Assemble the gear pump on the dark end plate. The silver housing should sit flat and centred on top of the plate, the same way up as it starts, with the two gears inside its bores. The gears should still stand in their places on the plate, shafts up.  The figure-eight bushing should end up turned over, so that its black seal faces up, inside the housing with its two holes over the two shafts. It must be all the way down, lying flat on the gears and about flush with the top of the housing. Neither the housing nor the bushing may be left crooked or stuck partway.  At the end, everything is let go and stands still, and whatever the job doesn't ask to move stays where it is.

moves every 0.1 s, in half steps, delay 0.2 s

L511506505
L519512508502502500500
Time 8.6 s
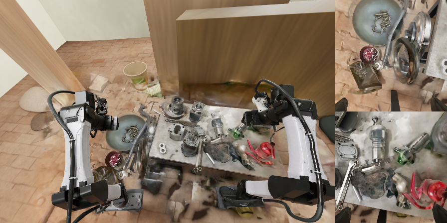C548 R601639353501588547600499501092 L423640348500589545600499503092

L540524520504506500500
L557530525506506499500
L554524517506504499500
L554520515506502499464
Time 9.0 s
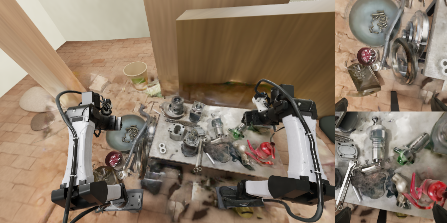C548 R601639353501588547600499501092 L427644351502590545600499499092

L554520519508502499464
L563526524508502499483
L541516512506498499500
L540518514506498499500
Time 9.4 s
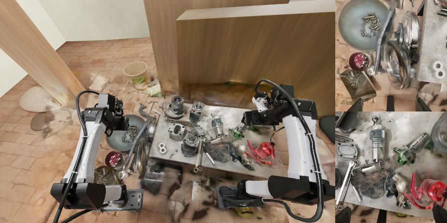C548 R601639353501588547600499501092 L438650356505589546600499493056

L546524524508500499500
L561534526506504497500
L542526516
L542530518500500500500
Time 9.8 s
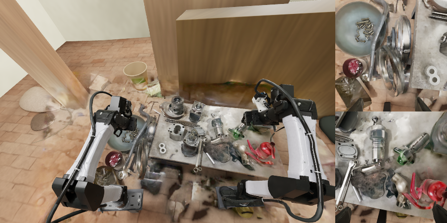C548 R601639353501588547600499501092 L447655360506587549599498490056

L551532527504502500500
L563542532504506500500
L542534520
L542532518500502500500
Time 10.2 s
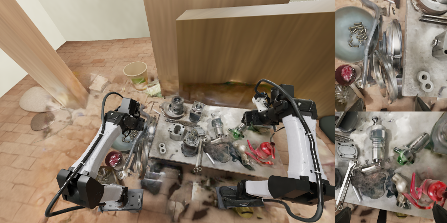C548 R601639353501588547600499501092 L456660364509586551599498485056

L551530525504502500500
L563540530504504500500
L542536518
L540534520500502502500
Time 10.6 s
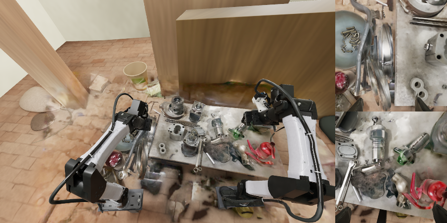C548 R601639353501588547600499501092 L465665368512585552598498481056

L551532525504504500500
L565540532504506500500
L544534520
L542534520500502502500
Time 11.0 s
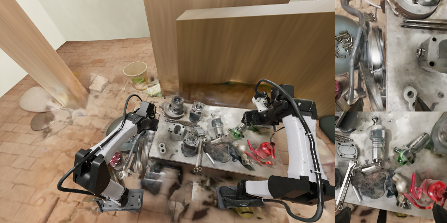C548 R601639353501588547600499501092 L474671372514584552597498478056

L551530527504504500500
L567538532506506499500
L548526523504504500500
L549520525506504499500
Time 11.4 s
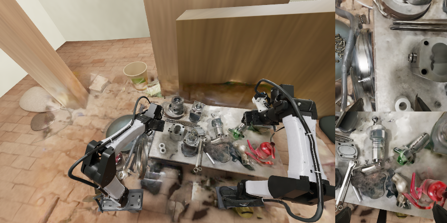C548 R601639353501588547600499501092 L482678375516584552597498474056

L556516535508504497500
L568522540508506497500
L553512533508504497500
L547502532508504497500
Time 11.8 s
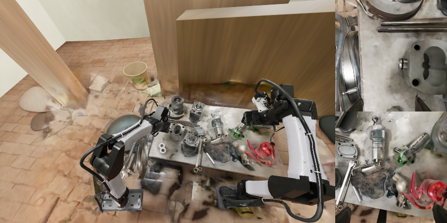C548 R601639353501588547600499501092 L490686378517584551595499470056

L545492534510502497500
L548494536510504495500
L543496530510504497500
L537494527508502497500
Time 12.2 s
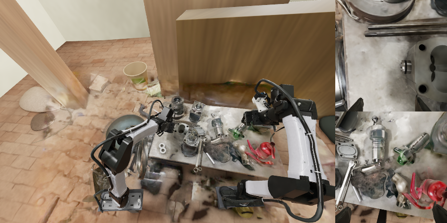C548 R601639353501588547600499501092 L497691381518584551594500467056

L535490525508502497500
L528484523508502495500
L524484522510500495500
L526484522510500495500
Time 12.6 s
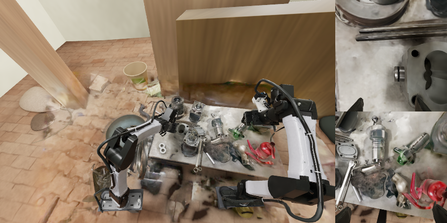C548 R601639353501588547600499501092 L500693383519584551594500465056

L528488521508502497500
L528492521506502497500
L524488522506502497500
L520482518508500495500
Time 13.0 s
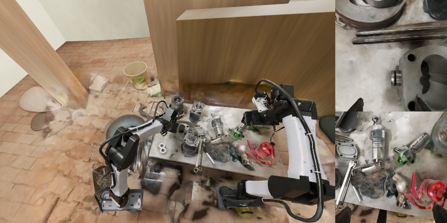C548 R601639353501588547600499501092 L502694384520583552594500465056

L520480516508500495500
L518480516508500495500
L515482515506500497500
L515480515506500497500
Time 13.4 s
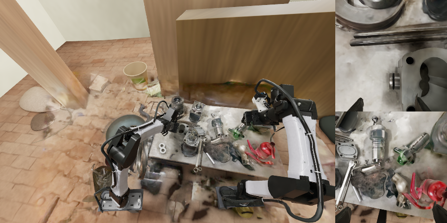C548 R601639353501588547600499501092 L503695384520583552593500464056

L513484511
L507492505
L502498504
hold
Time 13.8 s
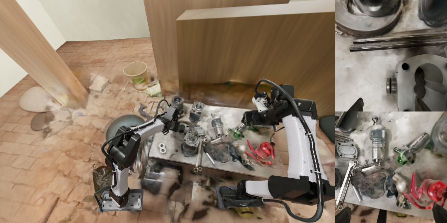C548 R601639353501588547600499501092 L505692386521581554593499464056

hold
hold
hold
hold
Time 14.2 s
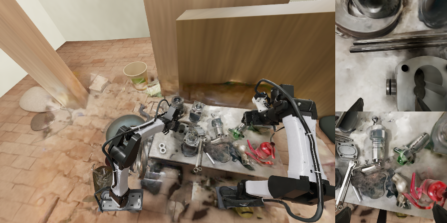C548 R601639353501588547600499501092 L505692386521581554593500464056

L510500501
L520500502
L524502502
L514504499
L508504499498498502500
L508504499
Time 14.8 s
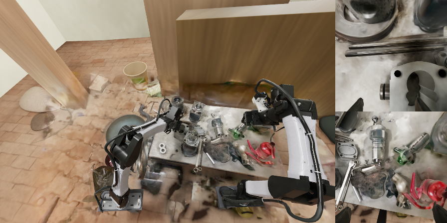C548 R601639353501588547600499501092 L509692387522581555593499464056

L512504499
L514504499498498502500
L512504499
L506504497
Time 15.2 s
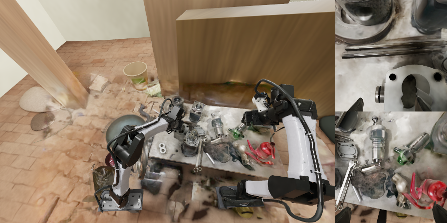C548 R601639353501588547600499501092 L511692388521581555594499465056

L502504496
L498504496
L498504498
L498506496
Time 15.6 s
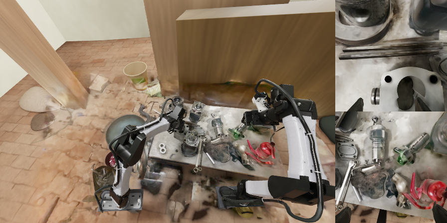C548 R601639353501588547600499501092 L512692388521580555594500465056

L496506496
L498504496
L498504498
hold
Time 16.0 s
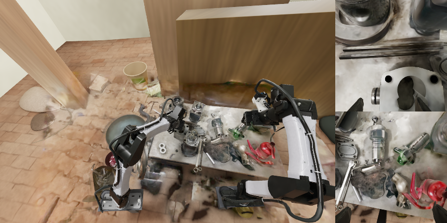C548 R601639353501588547600499501092 L512692388521581555594500465056

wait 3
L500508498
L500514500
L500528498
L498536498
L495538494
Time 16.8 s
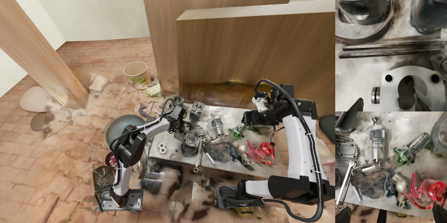C548 R601639353501588547600499501092 L512692388520581555594500465056

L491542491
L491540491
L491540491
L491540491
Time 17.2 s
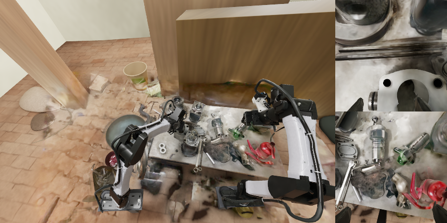C548 R601639353501588547600499501092 L513695389521580556594499465056

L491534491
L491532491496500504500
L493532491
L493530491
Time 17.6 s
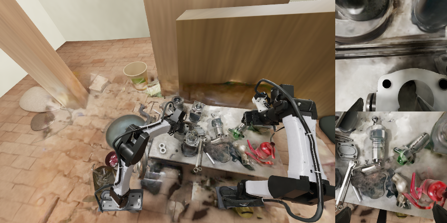C548 R601639353501588547600499501092 L513698389521580556594500465056

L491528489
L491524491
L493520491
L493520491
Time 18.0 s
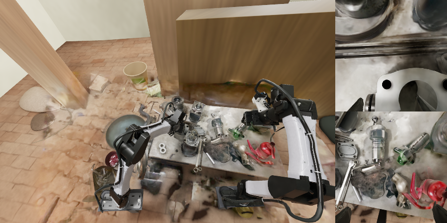C548 R601639353501588547600499501092 L513700389520581556594500466056

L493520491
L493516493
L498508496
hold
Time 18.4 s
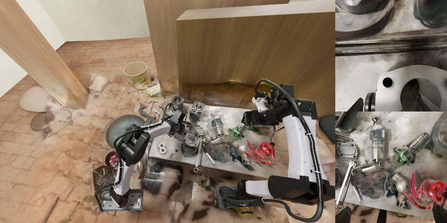C548 R601639353501588547600499501092 L512702388520581555594500466056

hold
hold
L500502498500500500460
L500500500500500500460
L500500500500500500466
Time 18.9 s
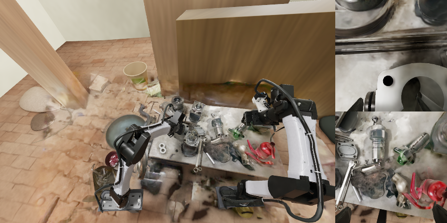C548 R601639353501588547600499501092 L512702387520581555594501466045

L500500500500500500474
L500500500500500500474
L500500500500500500474
L502492504502500498490
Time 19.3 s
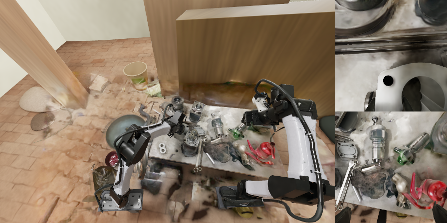C548 R601639353501588547600499501092 L512702388520581555594501466026

L503486506504498498490
L505474512506498495490
L510464517509498493490
L512454521511498491490
L515442527513498489490
L517432532517498484490
L520420536518496482490
L520410542520496480490
L525400546524496478490
L527388550526496477490
L527378554526496475490
L523362554526496477490
L525362552526496477490
L527362552526496475490
L527364554528496475490
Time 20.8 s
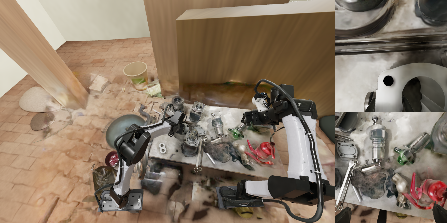C548 R601639353501588547600499501092 L512702388519582555594501466026

L527364554528496473490
L527364554528496473490
L527364554528496473490
L523354550526498475490
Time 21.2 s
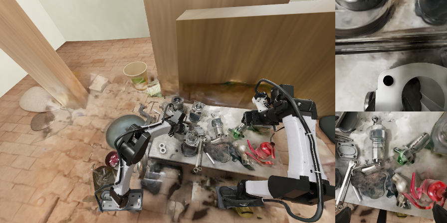C548 R601639353501588547600499501092 L512702388519582554594501466026

L512340541520498482490
L501332528513500489490
L502358520513500489490
L506336516517502486490
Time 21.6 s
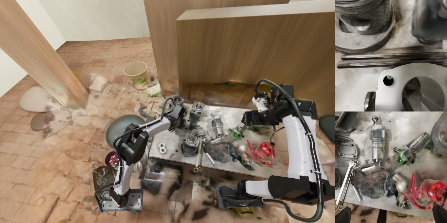C548 R601639353501588547600499501092 L513692393520580557595499467026

L501316506515504489490
L502336504517504488490
L507326505521504484490
L501322494517504486490
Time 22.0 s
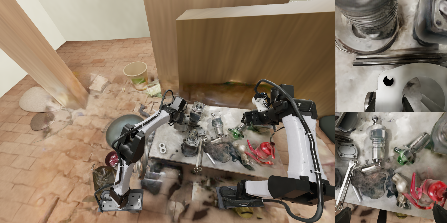C548 R601639353501588547600499501092 L511679393518582555595501468026

L499350492515504489490
L506352497521504486490
L501364488515504489490
L498378484511504493490
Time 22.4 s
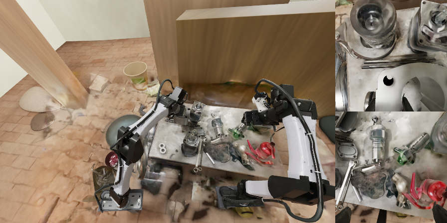C548 R601639353501588547600499501092 L511662393520580557594500467026

L510398495513504491490
L514444503509504493490
L512486503
L510506501
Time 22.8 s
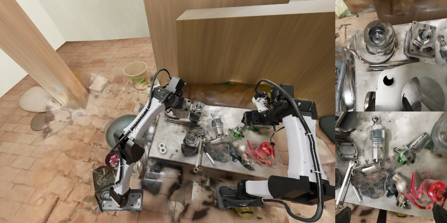C548 R601639353501588547600499501092 L510643391523576561594498467026

L510504501
L510492501
L508484499504502496490
L508484499504502496490
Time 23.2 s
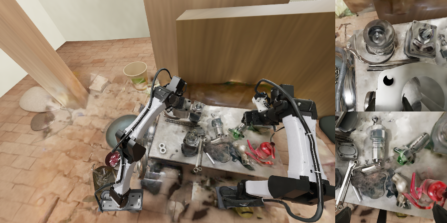C548 R601639353501588547600499501092 L510645391522577560594499467026

L506488499
L504492500
L504494500
L502494500
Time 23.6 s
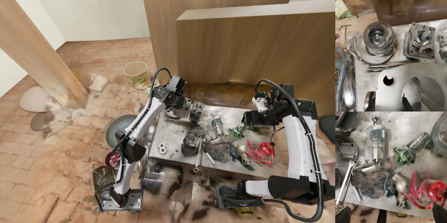C548 R601639353501588547600499501092 L510644392523576561594499466026

L505496493
L509498487500502500490
L515504470498506502490
L523508452496508504490
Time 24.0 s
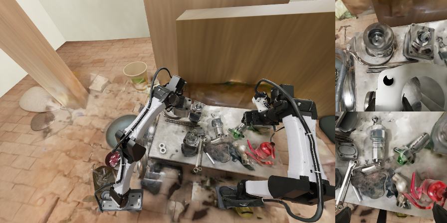C548 R601639353501588547600499501092 L511643392524576561594498466026

L531512429495512507490
L532504411494512505490
L527484403498512502490
L521468404502508500490
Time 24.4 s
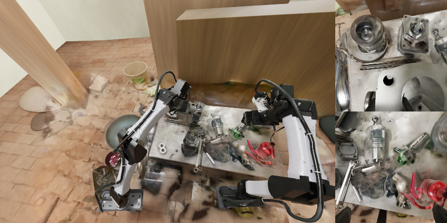C548 R601639353501588547600499501092 L517649386524579556592500461026

L515462408502506498490
L512468416502504500490
L496478440
L489488449500498504490
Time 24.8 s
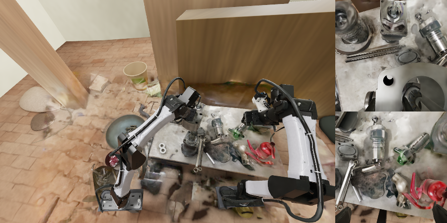C548 R601639353501588547600499501092 L525650372529580552588500452026

L485494453499498506490
L479490466500496504490
L479488470
L475488472
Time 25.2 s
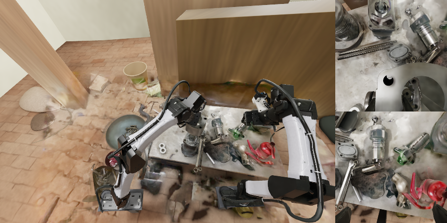C548 R601639353501588547600499501092 L529650366530581550586500449026

L474494476506494497490
L472498481508494495490
L470496481506494497490
L468498481504494500490
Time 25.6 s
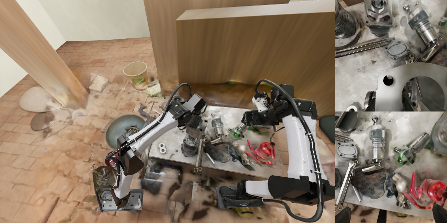C548 R601639353501588547600499501092 L530652364531581550585499448026

L470498485506494497490
L472496485508496495490
L470496483506496497490
L470494483506496497490
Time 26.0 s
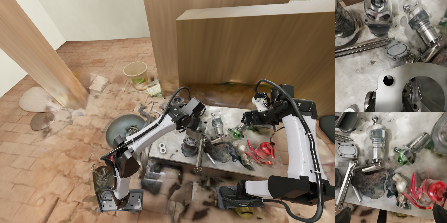C548 R601639353501588547600499501092 L529655363532580551586499448026

L472494485506496497490
L474490484506496497490
L474486484504496500490
L475482486504494500490
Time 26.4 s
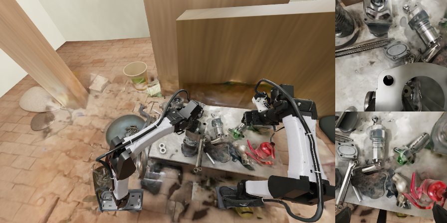C548 R601639353501588547600499501092 L528657362534578552586498448026

L477480488504496500490
L477480488504496500490
L477480488504496500490
L479482490504496500490
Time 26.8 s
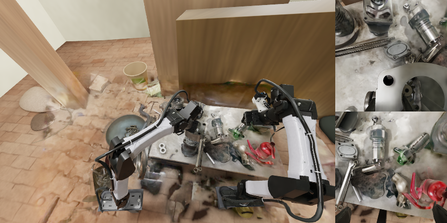C548 R601639353501588547600499501092 L528658362533579552586498448026

L485488493
L492498497
L498510498
L500514498
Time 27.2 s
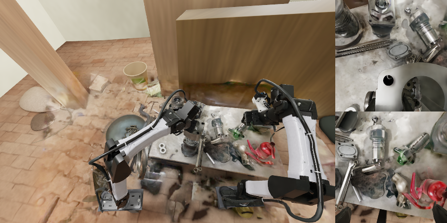C548 R601639353501588547600499501092 L526654361534577555586498449026

L500512498
L502508500
L502506502
L502504502
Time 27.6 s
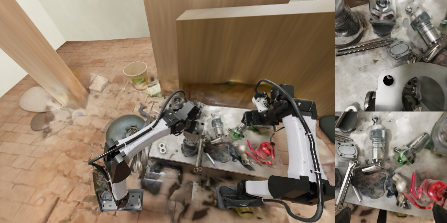C548 R601639353501588547600499501092 L525654361533577555586498450026

L502504502
L502508502
L502510502
L500514500
L500518500500498498490
L502516500
L502508500
L502502500
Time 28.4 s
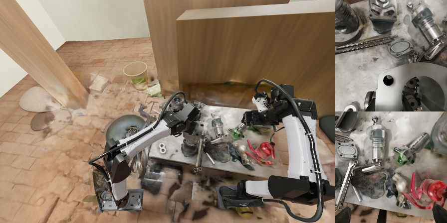C548 R601639353501588547600499501092 L525658360532578554587499450026

L502500500
L502500502
L500500500
L500500502
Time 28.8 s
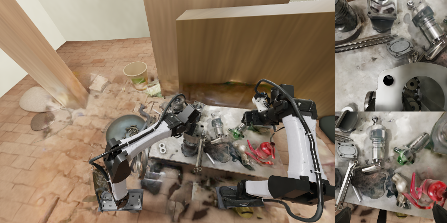C548 R601639353501588547600499501092 L525660361532578554587498451026

L502500502
L504500504
L504502504
L507508505498500500490
L507512505
L509518505496502502490
L509524505496502504490
L509524505496502504490
L509530507495502507490
L509536507495502507490
L509538507495502507490
L509544507493502509490
L509550507493502509490
L509554507493502509490
L509560507493502509490
L509566507491502511490
L509566505491502511490
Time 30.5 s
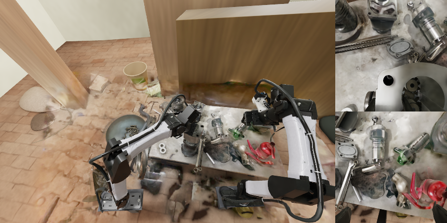C548 R601639353501588547600499501092 L526661361532577554587498451026

L507562505491502511490
L506558503493502509490
L506554503493502509490
L504554502493502509490
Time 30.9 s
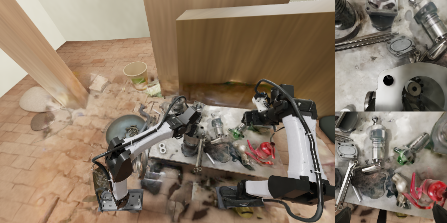C548 R601639353501588547600499501092 L526665361531579553587499451026

L504554502493502509490
L504554502493502509490
L504554500491502509490
L504552500491502509490
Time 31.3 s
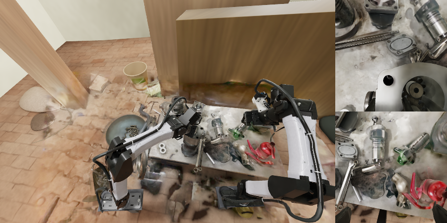C548 R601639353501588547600499501092 L526667361530579553587499451026

L504550500493502509490
L504548500493502509490
L504546500493502509490
L504544500493502507490
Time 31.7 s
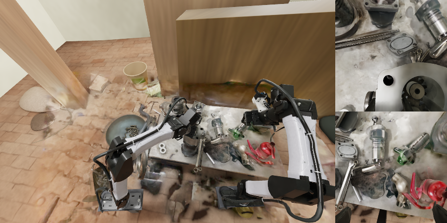C548 R601639353501588547600499501092 L526668361530580553587500451026

L504544500493502507490
L504538500493502507490
L502524500494502505490
L502510500
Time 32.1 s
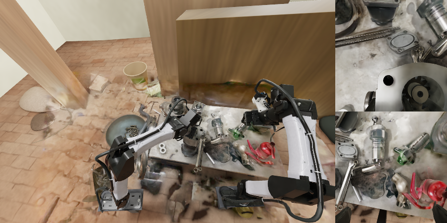C548 R601639353501588547600499501092 L526671361528581551587501451026

L502510500
L502510500
L502510502
L504508504
L505506506
L505506506
L502506504
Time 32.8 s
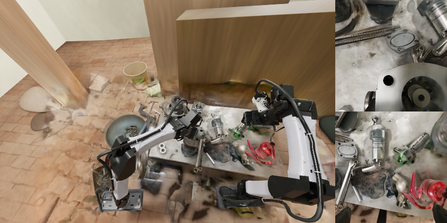C548 R601639353501588547600499501092 L527672361528581551587501451026

L502506504
L502506504
L502506504
L500506502
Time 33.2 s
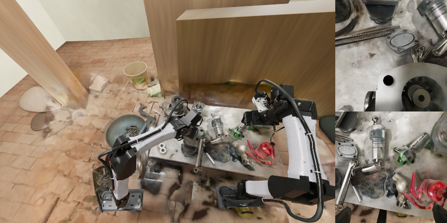C548 R601639353501588547600499501092 L527672362528582551587501451026

L500506500
L500506498
L500506498
L500506498
L498506500
L498506500
L500506498
L500504498
L500504498
L498504500
L498504500
L498504498
L500504498
L498504498
L498504500
L498504500
L498504498
L500504498
L500504498
L498504500
L498504500
L498504498
L498504498
L496504498
L494504497
L494504497
L493504495
L493504495
L493504495
L493504495
L493504495
L493504495
L493504495
L494504497
L494504497
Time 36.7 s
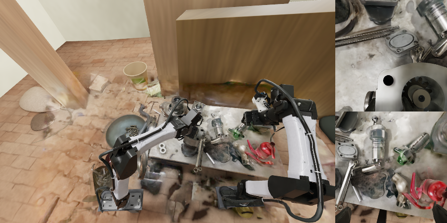C548 R601639353501588547600499501092 L528672362528582550587500450026

L494502497
L496502496
L496502496
L496502496
L496502498
hold
L496500498
L496500496
L494500497
L492500497
L494500497
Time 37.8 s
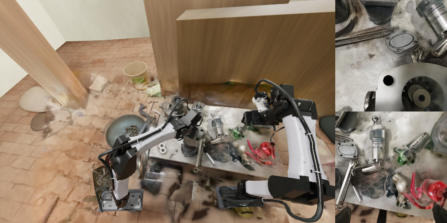C548 R601639353501588547600499501092 L527672362529581551587500450026

L496500498
L496500498
L496500498
L496500498
L496500498
L496500498
L496500498
L498500500
L500500500
L500500500500500500514
L500500500500500500505
L500498500
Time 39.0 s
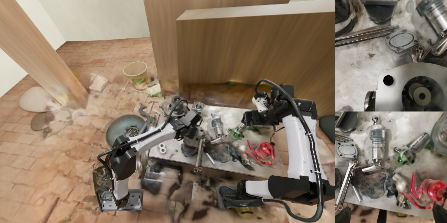C548 R601639353501588547600499501092 L527672361529581550587500450026

L502496502
L502496502
L502496502
L502496502
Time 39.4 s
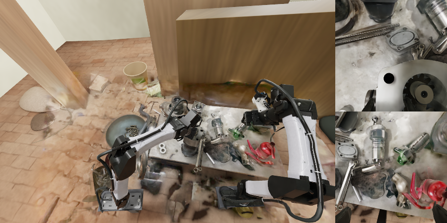C548 R601639353501588547600499501092 L526672361528582550586501449031

L500488502
L500478502
L502454504
L502430504
L507418509505496493500
L512416519509496491500
L500438518507488491500
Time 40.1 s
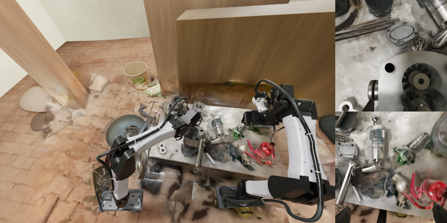C548 R601639353501588547600499501092 L525669359526585546586501448031

L488462517505482493500
L461484512500470496500
L439486512498460496500
L420488508496452496500
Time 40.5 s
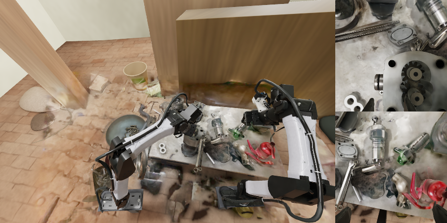C548 R601639353501588547600499501092 L523663358525585545587501451031

L414482504497448494500
L414482502499446492500
L414490502499446494500
L440486508503458494500
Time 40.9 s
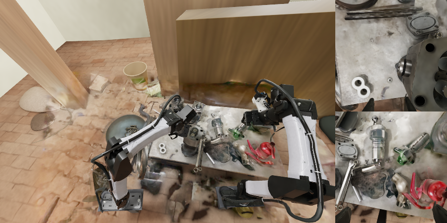C548 R601639353501588547600499501092 L511667356513590542595501469031

L447502509504462496533
L444518507502462496533
L438526506502460496515
L451534511504462496500
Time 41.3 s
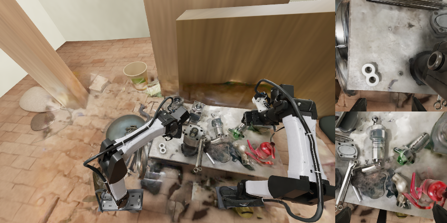C548 R601639353501588547600499501092 L501670354504592539599501487056

L461540512507466493500
L465548511508470495500
L469554511506474497500
L475552514508476497500
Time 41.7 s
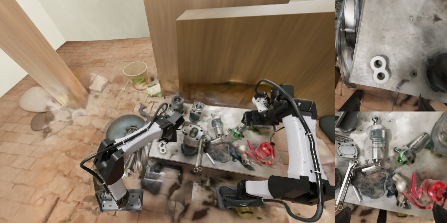C548 R601639353501588547600499501092 L493681352497594534600502503063

L481548516508478497500
L485528515508484497500
L488524517508486499500
L492524519508486499500
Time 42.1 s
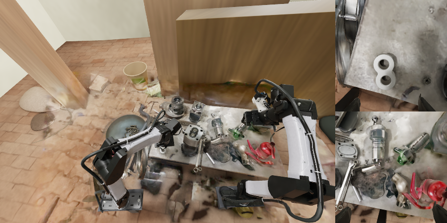C548 R601639353501588547600499501092 L489692351495595532599502512063

L492526519508486499500
L492526519506488499500
L490524519506488501500
L492524519506490501500
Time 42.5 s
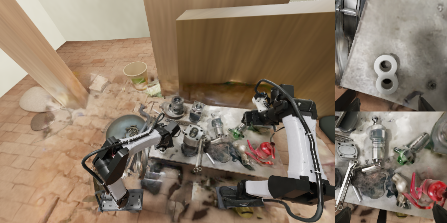C548 R601639353501588547600499501092 L488697351495594532599500515063

L496516518506492501500
L494514519504492504500
L494516519506492501500
L494518519506490501500
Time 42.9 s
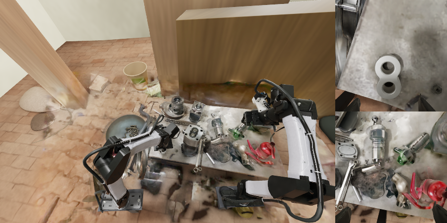C548 R601639353501588547600499501092 L487700351494595532599500517063

L494516517504490502500
L496510518506492501500
L498506520506492501500
L498504518506494501500
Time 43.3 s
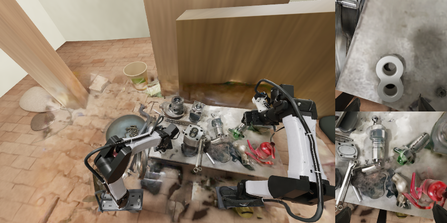C548 R601639353501588547600499501092 L486702351493595531598501518063

L500502520506494501500
L500502520506494501500
L500500518506494501500
L502496516506496501500
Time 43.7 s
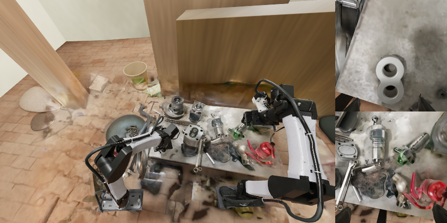C548 R601639353501588547600499501092 L486703351493595531598501519063

L503492512
L505492510
L507492509
L507492507
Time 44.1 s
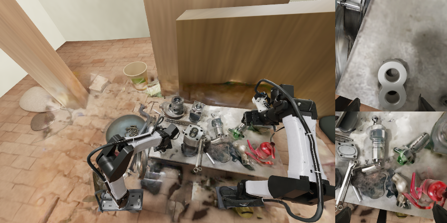C548 R601639353501588547600499501092 L485703352491594533598502521063

L504496504
hold
hold
hold
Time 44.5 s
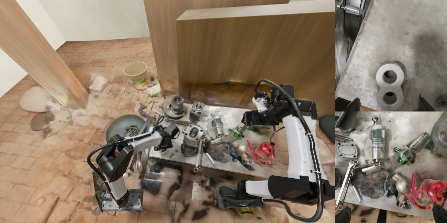C548 R601639353501588547600499501092 L486703353491594534598501521063

L502506500
L500514500
L498526498
L493536495
L489538487495500507500
L482542482493500509500
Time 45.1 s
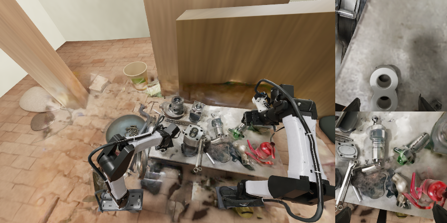C548 R601639353501588547600499501092 L488703355494593537598498521063

L482540482495500507500
L482540482495500507500
L482538480495498509500
L482532480495498509500
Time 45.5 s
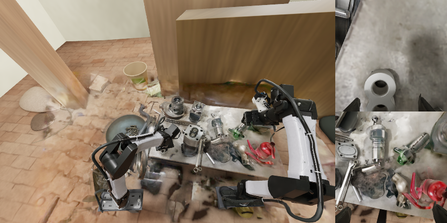C548 R601639353501588547600499501092 L488707356493593537598498522063

L482532480495500507500
L484532481495500507500
L484532479493500507500
L484528477493500507500
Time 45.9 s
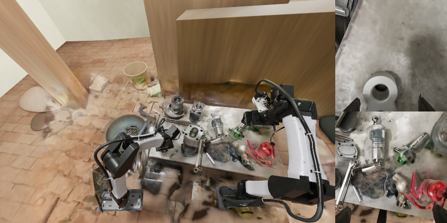C548 R601639353501588547600499501092 L488709356493593537597499522063

L484522479495500507500
L484520479494500505500
L484520479494502505500
L484520479494502505500
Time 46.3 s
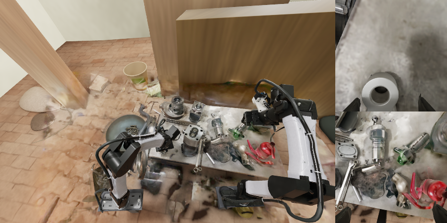C548 R601639353501588547600499501092 L488710356492593537597500523063

L490512485496502504500
L497504492
L500502496
L498502496
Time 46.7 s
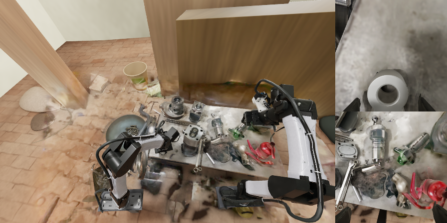C548 R601639353501588547600499501092 L486713354490593535597502523063

hold
hold
hold
hold
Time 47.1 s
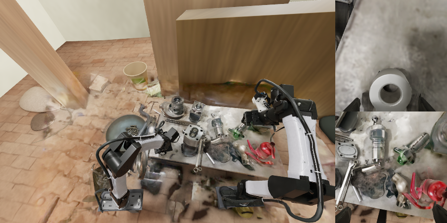C548 R601639353501588547600499501092 L485713354490593534597503523063

hold
L500498500500500500460
L502498500500500500460
L500498500500500500460
L502498500500500500461
L502498500500500500461
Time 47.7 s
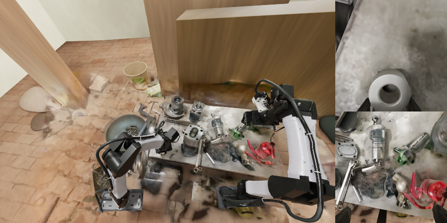C548 R601639353501588547600499501092 L485713354489593535597503523040

L502498500500500500461
R490498501503496506500 L502484500
R482496502507494509500 L502472500500500498490
R462492502514486521500 L504442504498500484490
R444490501521480530500 L511412507499500472490
R451490497517482527500 L519414514503500470490
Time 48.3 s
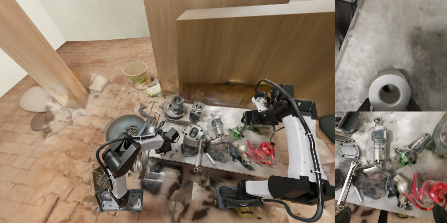C548 R599639353498588548600501502092 L484713352488594533597505523040

R443486495519480530500 L524408520502502460490
R436486500523476534500 L526410516497502452490
R425486497526474540500 L523402512495504444490
R421482494526472542500 L529392511494504438490
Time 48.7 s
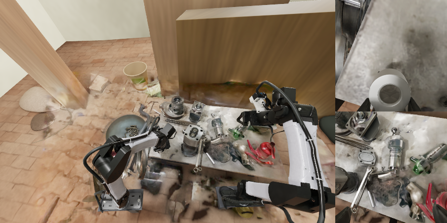C548 R592637354483581556599513511092 L484704352499595531597493524040

R419482494526470544500 L541386508494506436490
R417482494525470546500 L549382507494508434490
R419484492521470546500 L563380508496508436490
R422484487518472544500 L569380507496508438490
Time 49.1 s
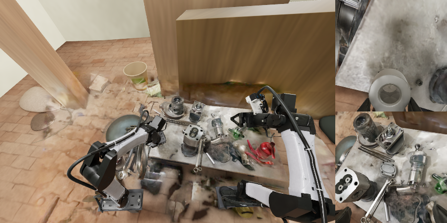C548 R582635356462566565593526527092 L484692353521594526592472528040

R434486486512476537500 L565394504497508448490
R434486482512476537500 L560394502497504448490
R432486486514474537500 L560388502495504448490
R438490484509476533500 L555390505497502452490
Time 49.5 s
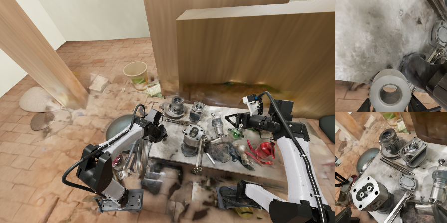C548 R574633357445549567583537541092 L492681354543588522583452528040

R438492482507476533500 L557384505497502450490
R436490484509476535500 L557384503495502446490
R442494482505478532500 L553388505497502450490
R444498479501476534500 L553382505497502448490
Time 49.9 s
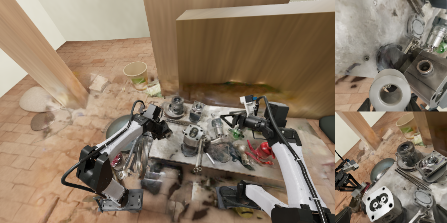C548 R566630357432531566572541555092 L499671355558579519573439530040

R442498483503476534500 L555376503495504448490
R448502481499478530500 L550384501495504452490
R448504481497478530500 L550382499495504450490
R446500485501476532500 L552384497493504448490
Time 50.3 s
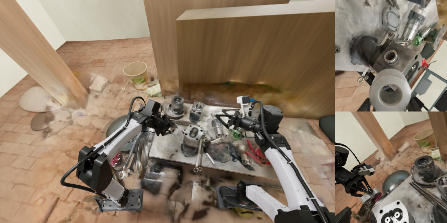C548 R557628357422513561560543568092 L506659356572567518559427533040

R450506487497478528500 L548390493491506453490
R451514491491478529500 L547386489491508453490
R449516497493478529500 L549382489491508451490
R456516498493480527500 L545390486492508457490
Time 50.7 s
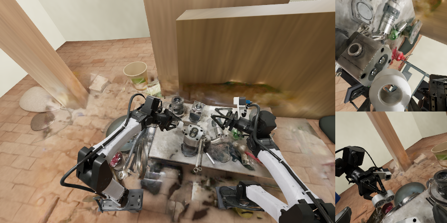C548 R550624356415494552545541579092 L512648359584551519543417536040

R462520502488484523500 L542400480488510461490
R466516503488486521500 L538408480491510465490
R470512505490490519500 L534414483493510467490
R477514508490492517500 L528426481491510473490
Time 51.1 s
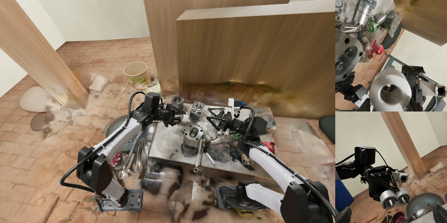C548 R542624354410480540530540587092 L518637360592535519526411538040

R483512510491496513500 L522438482492510477490
R487512509491498511500 L518446482494510482490
R489510507493498509500 L517452484496512484490
R489508507493498509500 L517452484498512484490
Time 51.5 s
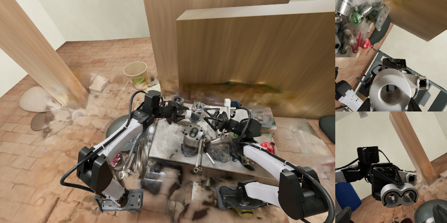C548 R539624354410473534522541589092 L522630360595525519515410541040

R489510507493498509500 L519450486502510484490
R487508507495498511500 L519454486500510484490
R489508507495498509500 L519460488501510486490
R491512509493500507500 L513468489499510490490
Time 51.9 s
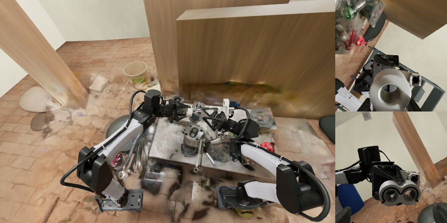C548 R537623354410470532518540590092 L523626360596519518510410542040

R495510507492502505500 L511476487499510494490
R496508504492502505500 L511476487501510494490
R498508504494502503500 L509474487501510494490
R498508504494502503500 L509474487503510494490
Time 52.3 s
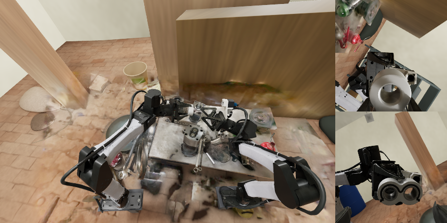C548 R536623355410468531516540590092 L524625360597517518508410543040

R498506504 L509474487503510494490
R498504504 L507476489504508496490
L505480491504506496490
L502488496
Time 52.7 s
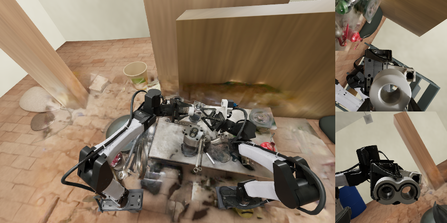C548 R536624355411468532517542589092 L525624359597516516508410543040

hold
hold
hold
hold
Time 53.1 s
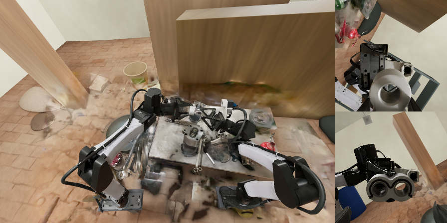C548 R536624355411467533517543589092 L526622358598514514507410542040

R494498501
R486496503500498502500
R477492508500500504500
R473486513503502506500
R481476510507502505500
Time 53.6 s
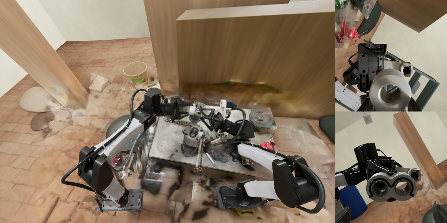C548 R534625355411468532516544588092 L526622358598514514507409542040

R483470512509504505500
R485464511513504505500
R485464510513504505500
R485466511513504505500
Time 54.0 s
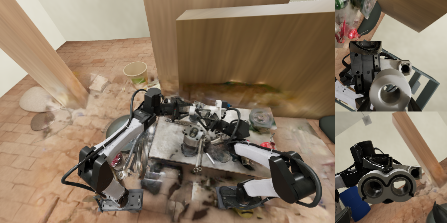C548 R530626356411467532514547587092 L526622358598514514507409542040

R491466509513504505500
R491466509513504505500
R489464507513504505500
R489464507513504505500
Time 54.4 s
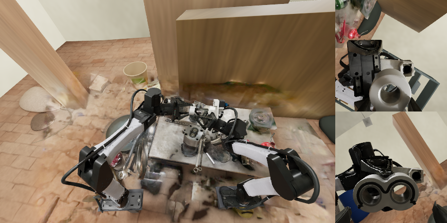C548 R527626358412466532514548587092 L526622358598514514507409542040

R494466505512504503500
R498468504512504503500
R500470504512502501500
R500470502512502501500
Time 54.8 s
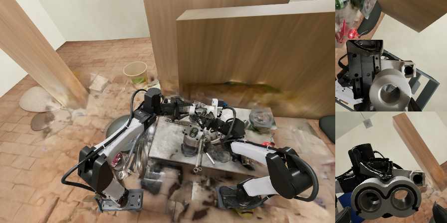C548 R526625358412465533514547587092 L526622358598514514507409542040

R500472502512502501500
R500480502508502501500
R500488502
R500494502
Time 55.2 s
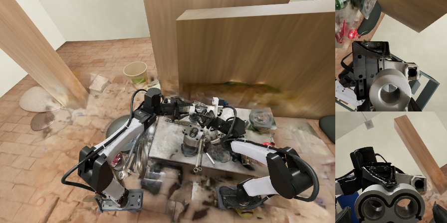C548 R526622358413463532514544589092 L526622358598514514507409542040

hold
hold
hold
R500500500500500500460
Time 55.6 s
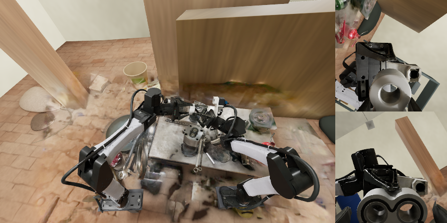C548 R526621358413462532514543589092 L526622358598514514507409542040

R500500500500500500460
R500500500500500500460
R500500500500500500460
R500500500500500500460
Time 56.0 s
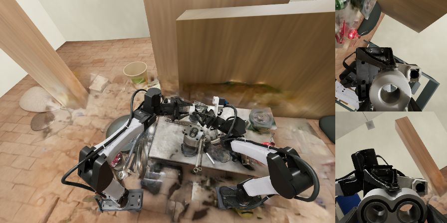C548 R526621358413462532514543589075 L526622358598514514507409542040

L500500500500500500524
L500500500500500500524
L502500500500500500521
L500506500
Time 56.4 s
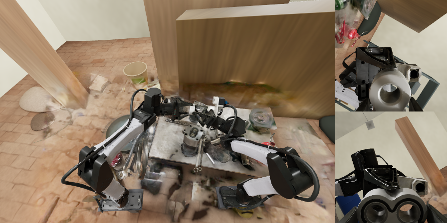C548 R526621359413462532514543589075 L526621359598514514507409541052

R502496498 L500508500
R502496498 L500508500
R506498495 L484506498
R510500495 L465502495
R513504493500500498490 L441502488501502506500
R517508490499498494490 L416502480501504510500
R515510489 L431492473507506505500
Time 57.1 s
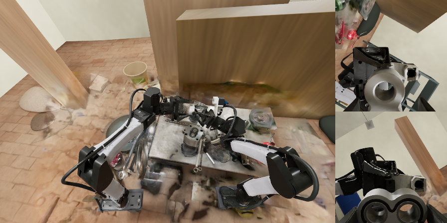C548 R526622359413463532514543589075 L524621360598514515507410542063

R515514487498498484490 L433492468515508513500
R511520485497498474490 L426506465516510525500
R512514483504498476490 L429496475522510524500
R512506479511496469490 L442472482536512517500
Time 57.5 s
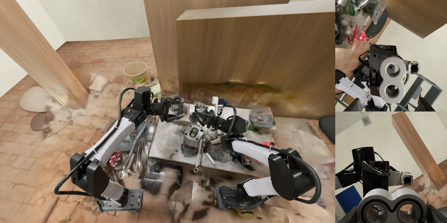C548 R526625360411470534517547586075 L512625358596525515515413548063

R510508481510494461490 L452472481535514513500
R512502479516492454490 L468480483527512507500
R512490475524490455490 L483484488520510502500
R512488475528488455490 L495488488514508499500
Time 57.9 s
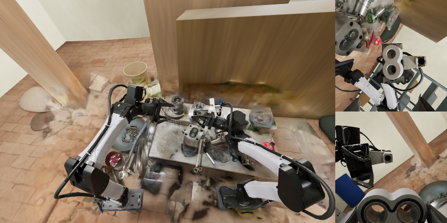C548 R527633360407493535527554580075 L502625357592536515527413541063

R510490479528486455490 L495490488508506497500
R511492485528486455490 L495490488504504498500
R509494491528486455490 L497490488
R508504501524488455490 L497490488
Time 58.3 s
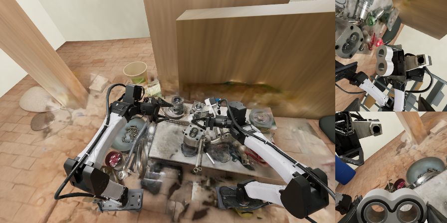C548 R528637356407521530537549579075 L501625357592536515529411536063

R507516507520490454490 L497490490
R505520506517490452490 L497492492
R502520504515490452490 L497492494
R503520506511490453490 L500494496
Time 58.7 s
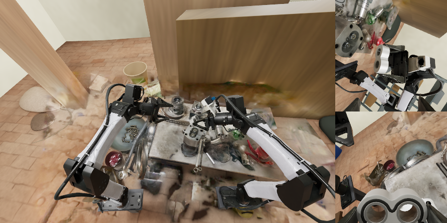C548 R531640355415545526545537581075 L500624356592535514529411535063

R503522508509492451490
R505526508507494451490
R505526508505494451490
R507528507501496452490
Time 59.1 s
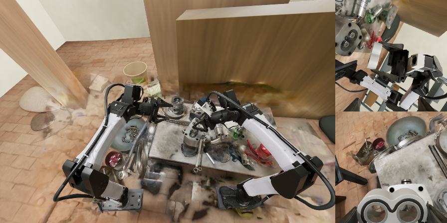C548 R531645354430568522549524584075 L500623355593535514528410534063

R507528509501496452490
R509532509499496452490
R509536509499496452490
R507536509499498464490
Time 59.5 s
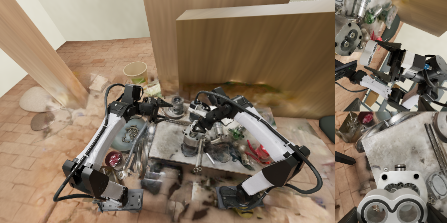C548 R532650354451585518551512585075 L500623355593535514528410534063

R505534508498500476490
R505528506496500484490
R500522500495500490490
R496520498495498492490
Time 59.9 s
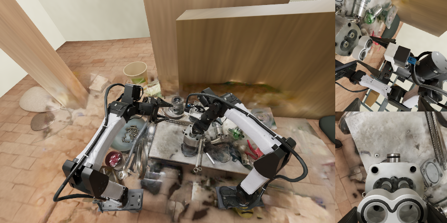C548 R534656355468594515552503585075 L500623355593535514528410534063

R496514496496498496490
R496514496494498499490
R496516496494500499490
R495520494492500499490
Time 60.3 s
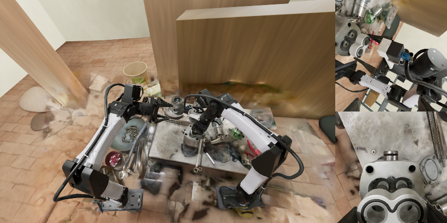C548 R534658355473595515552502585075 L500623355593535514528410534063

R495518494492500499490
R495516492494500501490
R495512492494500501490
R495512492494500501490
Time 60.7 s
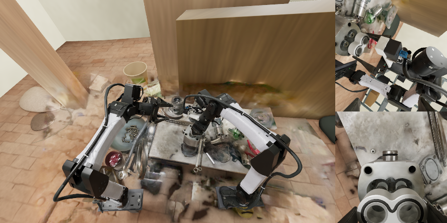C548 R534659356474595514552502585075 L500623355593535514528410534063

R495512492
R495512492494498501490
R495512492
R497512492
R497510492
R497506494
R498502496
R498502496
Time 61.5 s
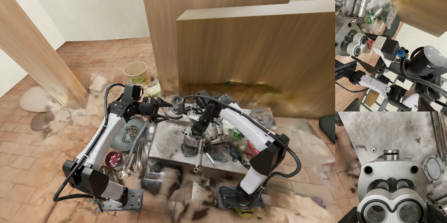C548 R534661355474596512552503586075 L500623355593535515528410534063

hold
hold
hold
hold
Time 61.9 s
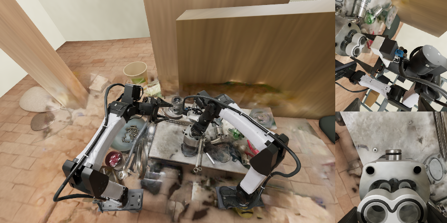C548 R533661355474596511551504586075 L500623355593535515528410534063

R500500500
R500504500
R502506498502500502490
R502506498
R504504496
R504496498506500503490
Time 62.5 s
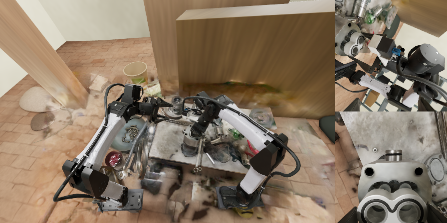C548 R533663355474596510551505586075 L500623355593535515528410534063

R506498495506500503490
R505502493
R505504493
R505508493
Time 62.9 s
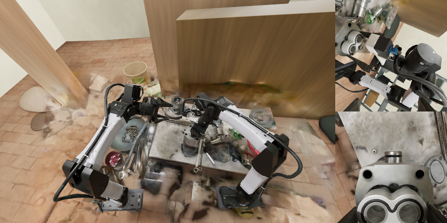C548 R533664355472595512551504586075 L500623355593535515528410534063

R506508495
R504508498
R502508500
R500510502
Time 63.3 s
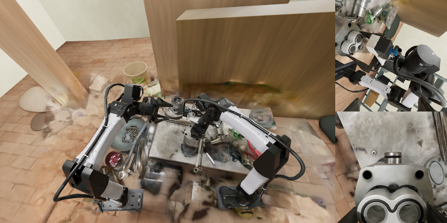C548 R533664355471595514551503586075 L500623355593535515528410534063

R500510504
R498512504
R499514506502500500490
R498516504504500504490
R502514500506500503490
R504504498509500505490
R500500500500500500490
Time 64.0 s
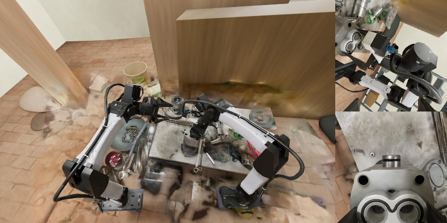C548 R532667356471594515551502586075 L500623355593535515528410534063

R500500500500500500490
hold
hold
R500500500500500500514
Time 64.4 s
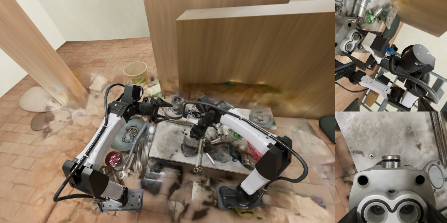C548 R532667356469594517551501586075 L500623355593535515528410534063

R500500500500500500509
R500500502500500500507
hold
hold
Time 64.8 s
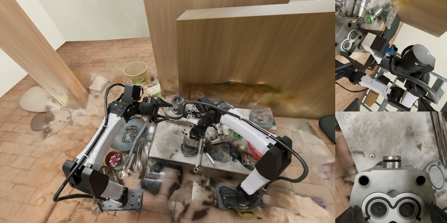C548 R532667356469594517551501586084 L500623355593535515528410534063

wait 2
R500494502
R500488502
R500484502
R500478504
R499472506
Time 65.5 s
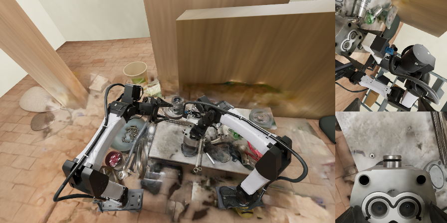C548 R532667356469594516551502586084 L500623355593535515528410534063

R497472506
R497480506504500502473
R499490506504500502473
R499498506504500502488
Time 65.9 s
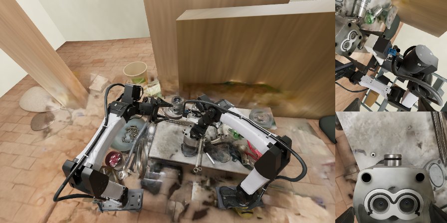C548 R532665356470594516551502586076 L500623355593535515528410534063

R498504504
R500504502
R504512498
R504514498
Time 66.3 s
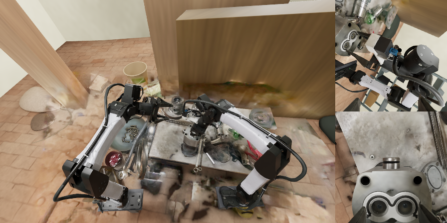C548 R532665356469594517551501586057 L500623355593535515528410534063

R504512498
R504512498
R506514495
R507516493
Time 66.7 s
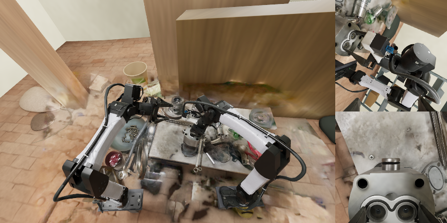C548 R531667357469593517551501586057 L500623355593535515528410534063

R509522491
R509528491
R500500500500500500500
R500500500500500500500
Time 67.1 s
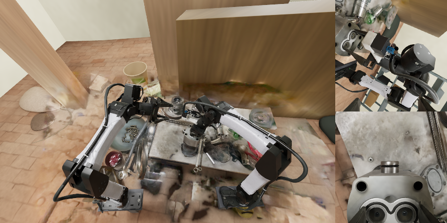C548 R531667357467592519551500586057 L500623355593535515528410534063

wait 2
R500490500
R500480500
R504450500500500500513
R504422502504500504513
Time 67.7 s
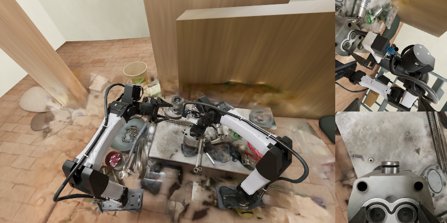C548 R531667357467593519550501586057 L500623355593535515528410534063

R508396503509500507506
R514388499509500507500
R512410501509500507500
R511434505509500507500
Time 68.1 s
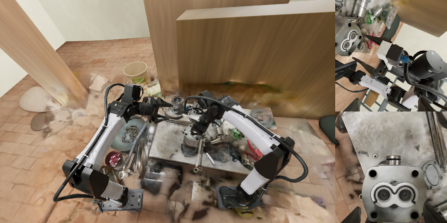C548 R533656355468593517550502587069 L500623355593535515528410534063

R511464507504502504500
R509480509
R505486510
R507488507
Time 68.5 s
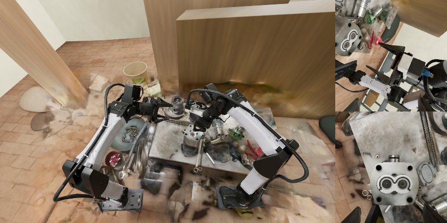C548 R533647354466592519549500587069 L500623355593535515528410534063

R507486507
R507486507
R505488506
R502492502
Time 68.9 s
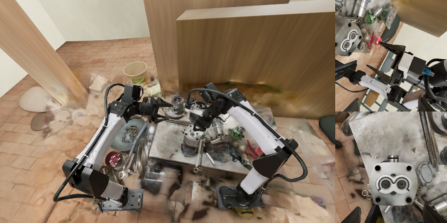C548 R534647354466592519550500587069 L500623355593535515528410534063

R502494500
R502496500
hold
hold
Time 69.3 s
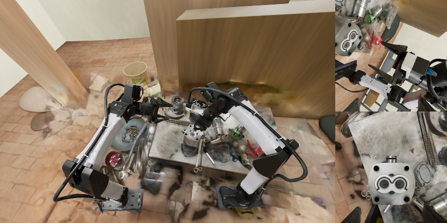C548 R534646355466592520550500587069 L500623355593535515528410534063

hold
hold
hold
hold
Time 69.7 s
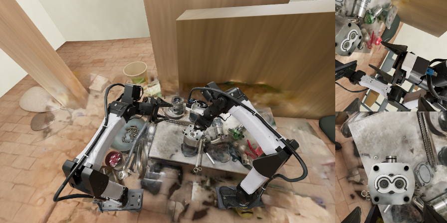C548 R534646355466592520550500587069 L500623355593535515528410534063

hold
hold
hold
hold
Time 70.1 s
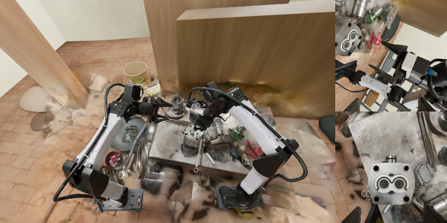C548 R534646355466592520550500587069 L500623355593535515528410534063

hold
hold
hold
hold
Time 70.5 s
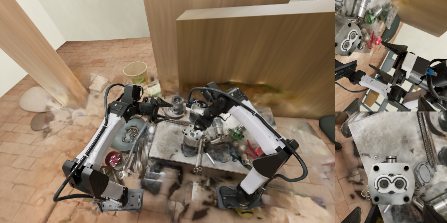C548 R534646355466592520550500587069 L500623355593535515528410534063

done
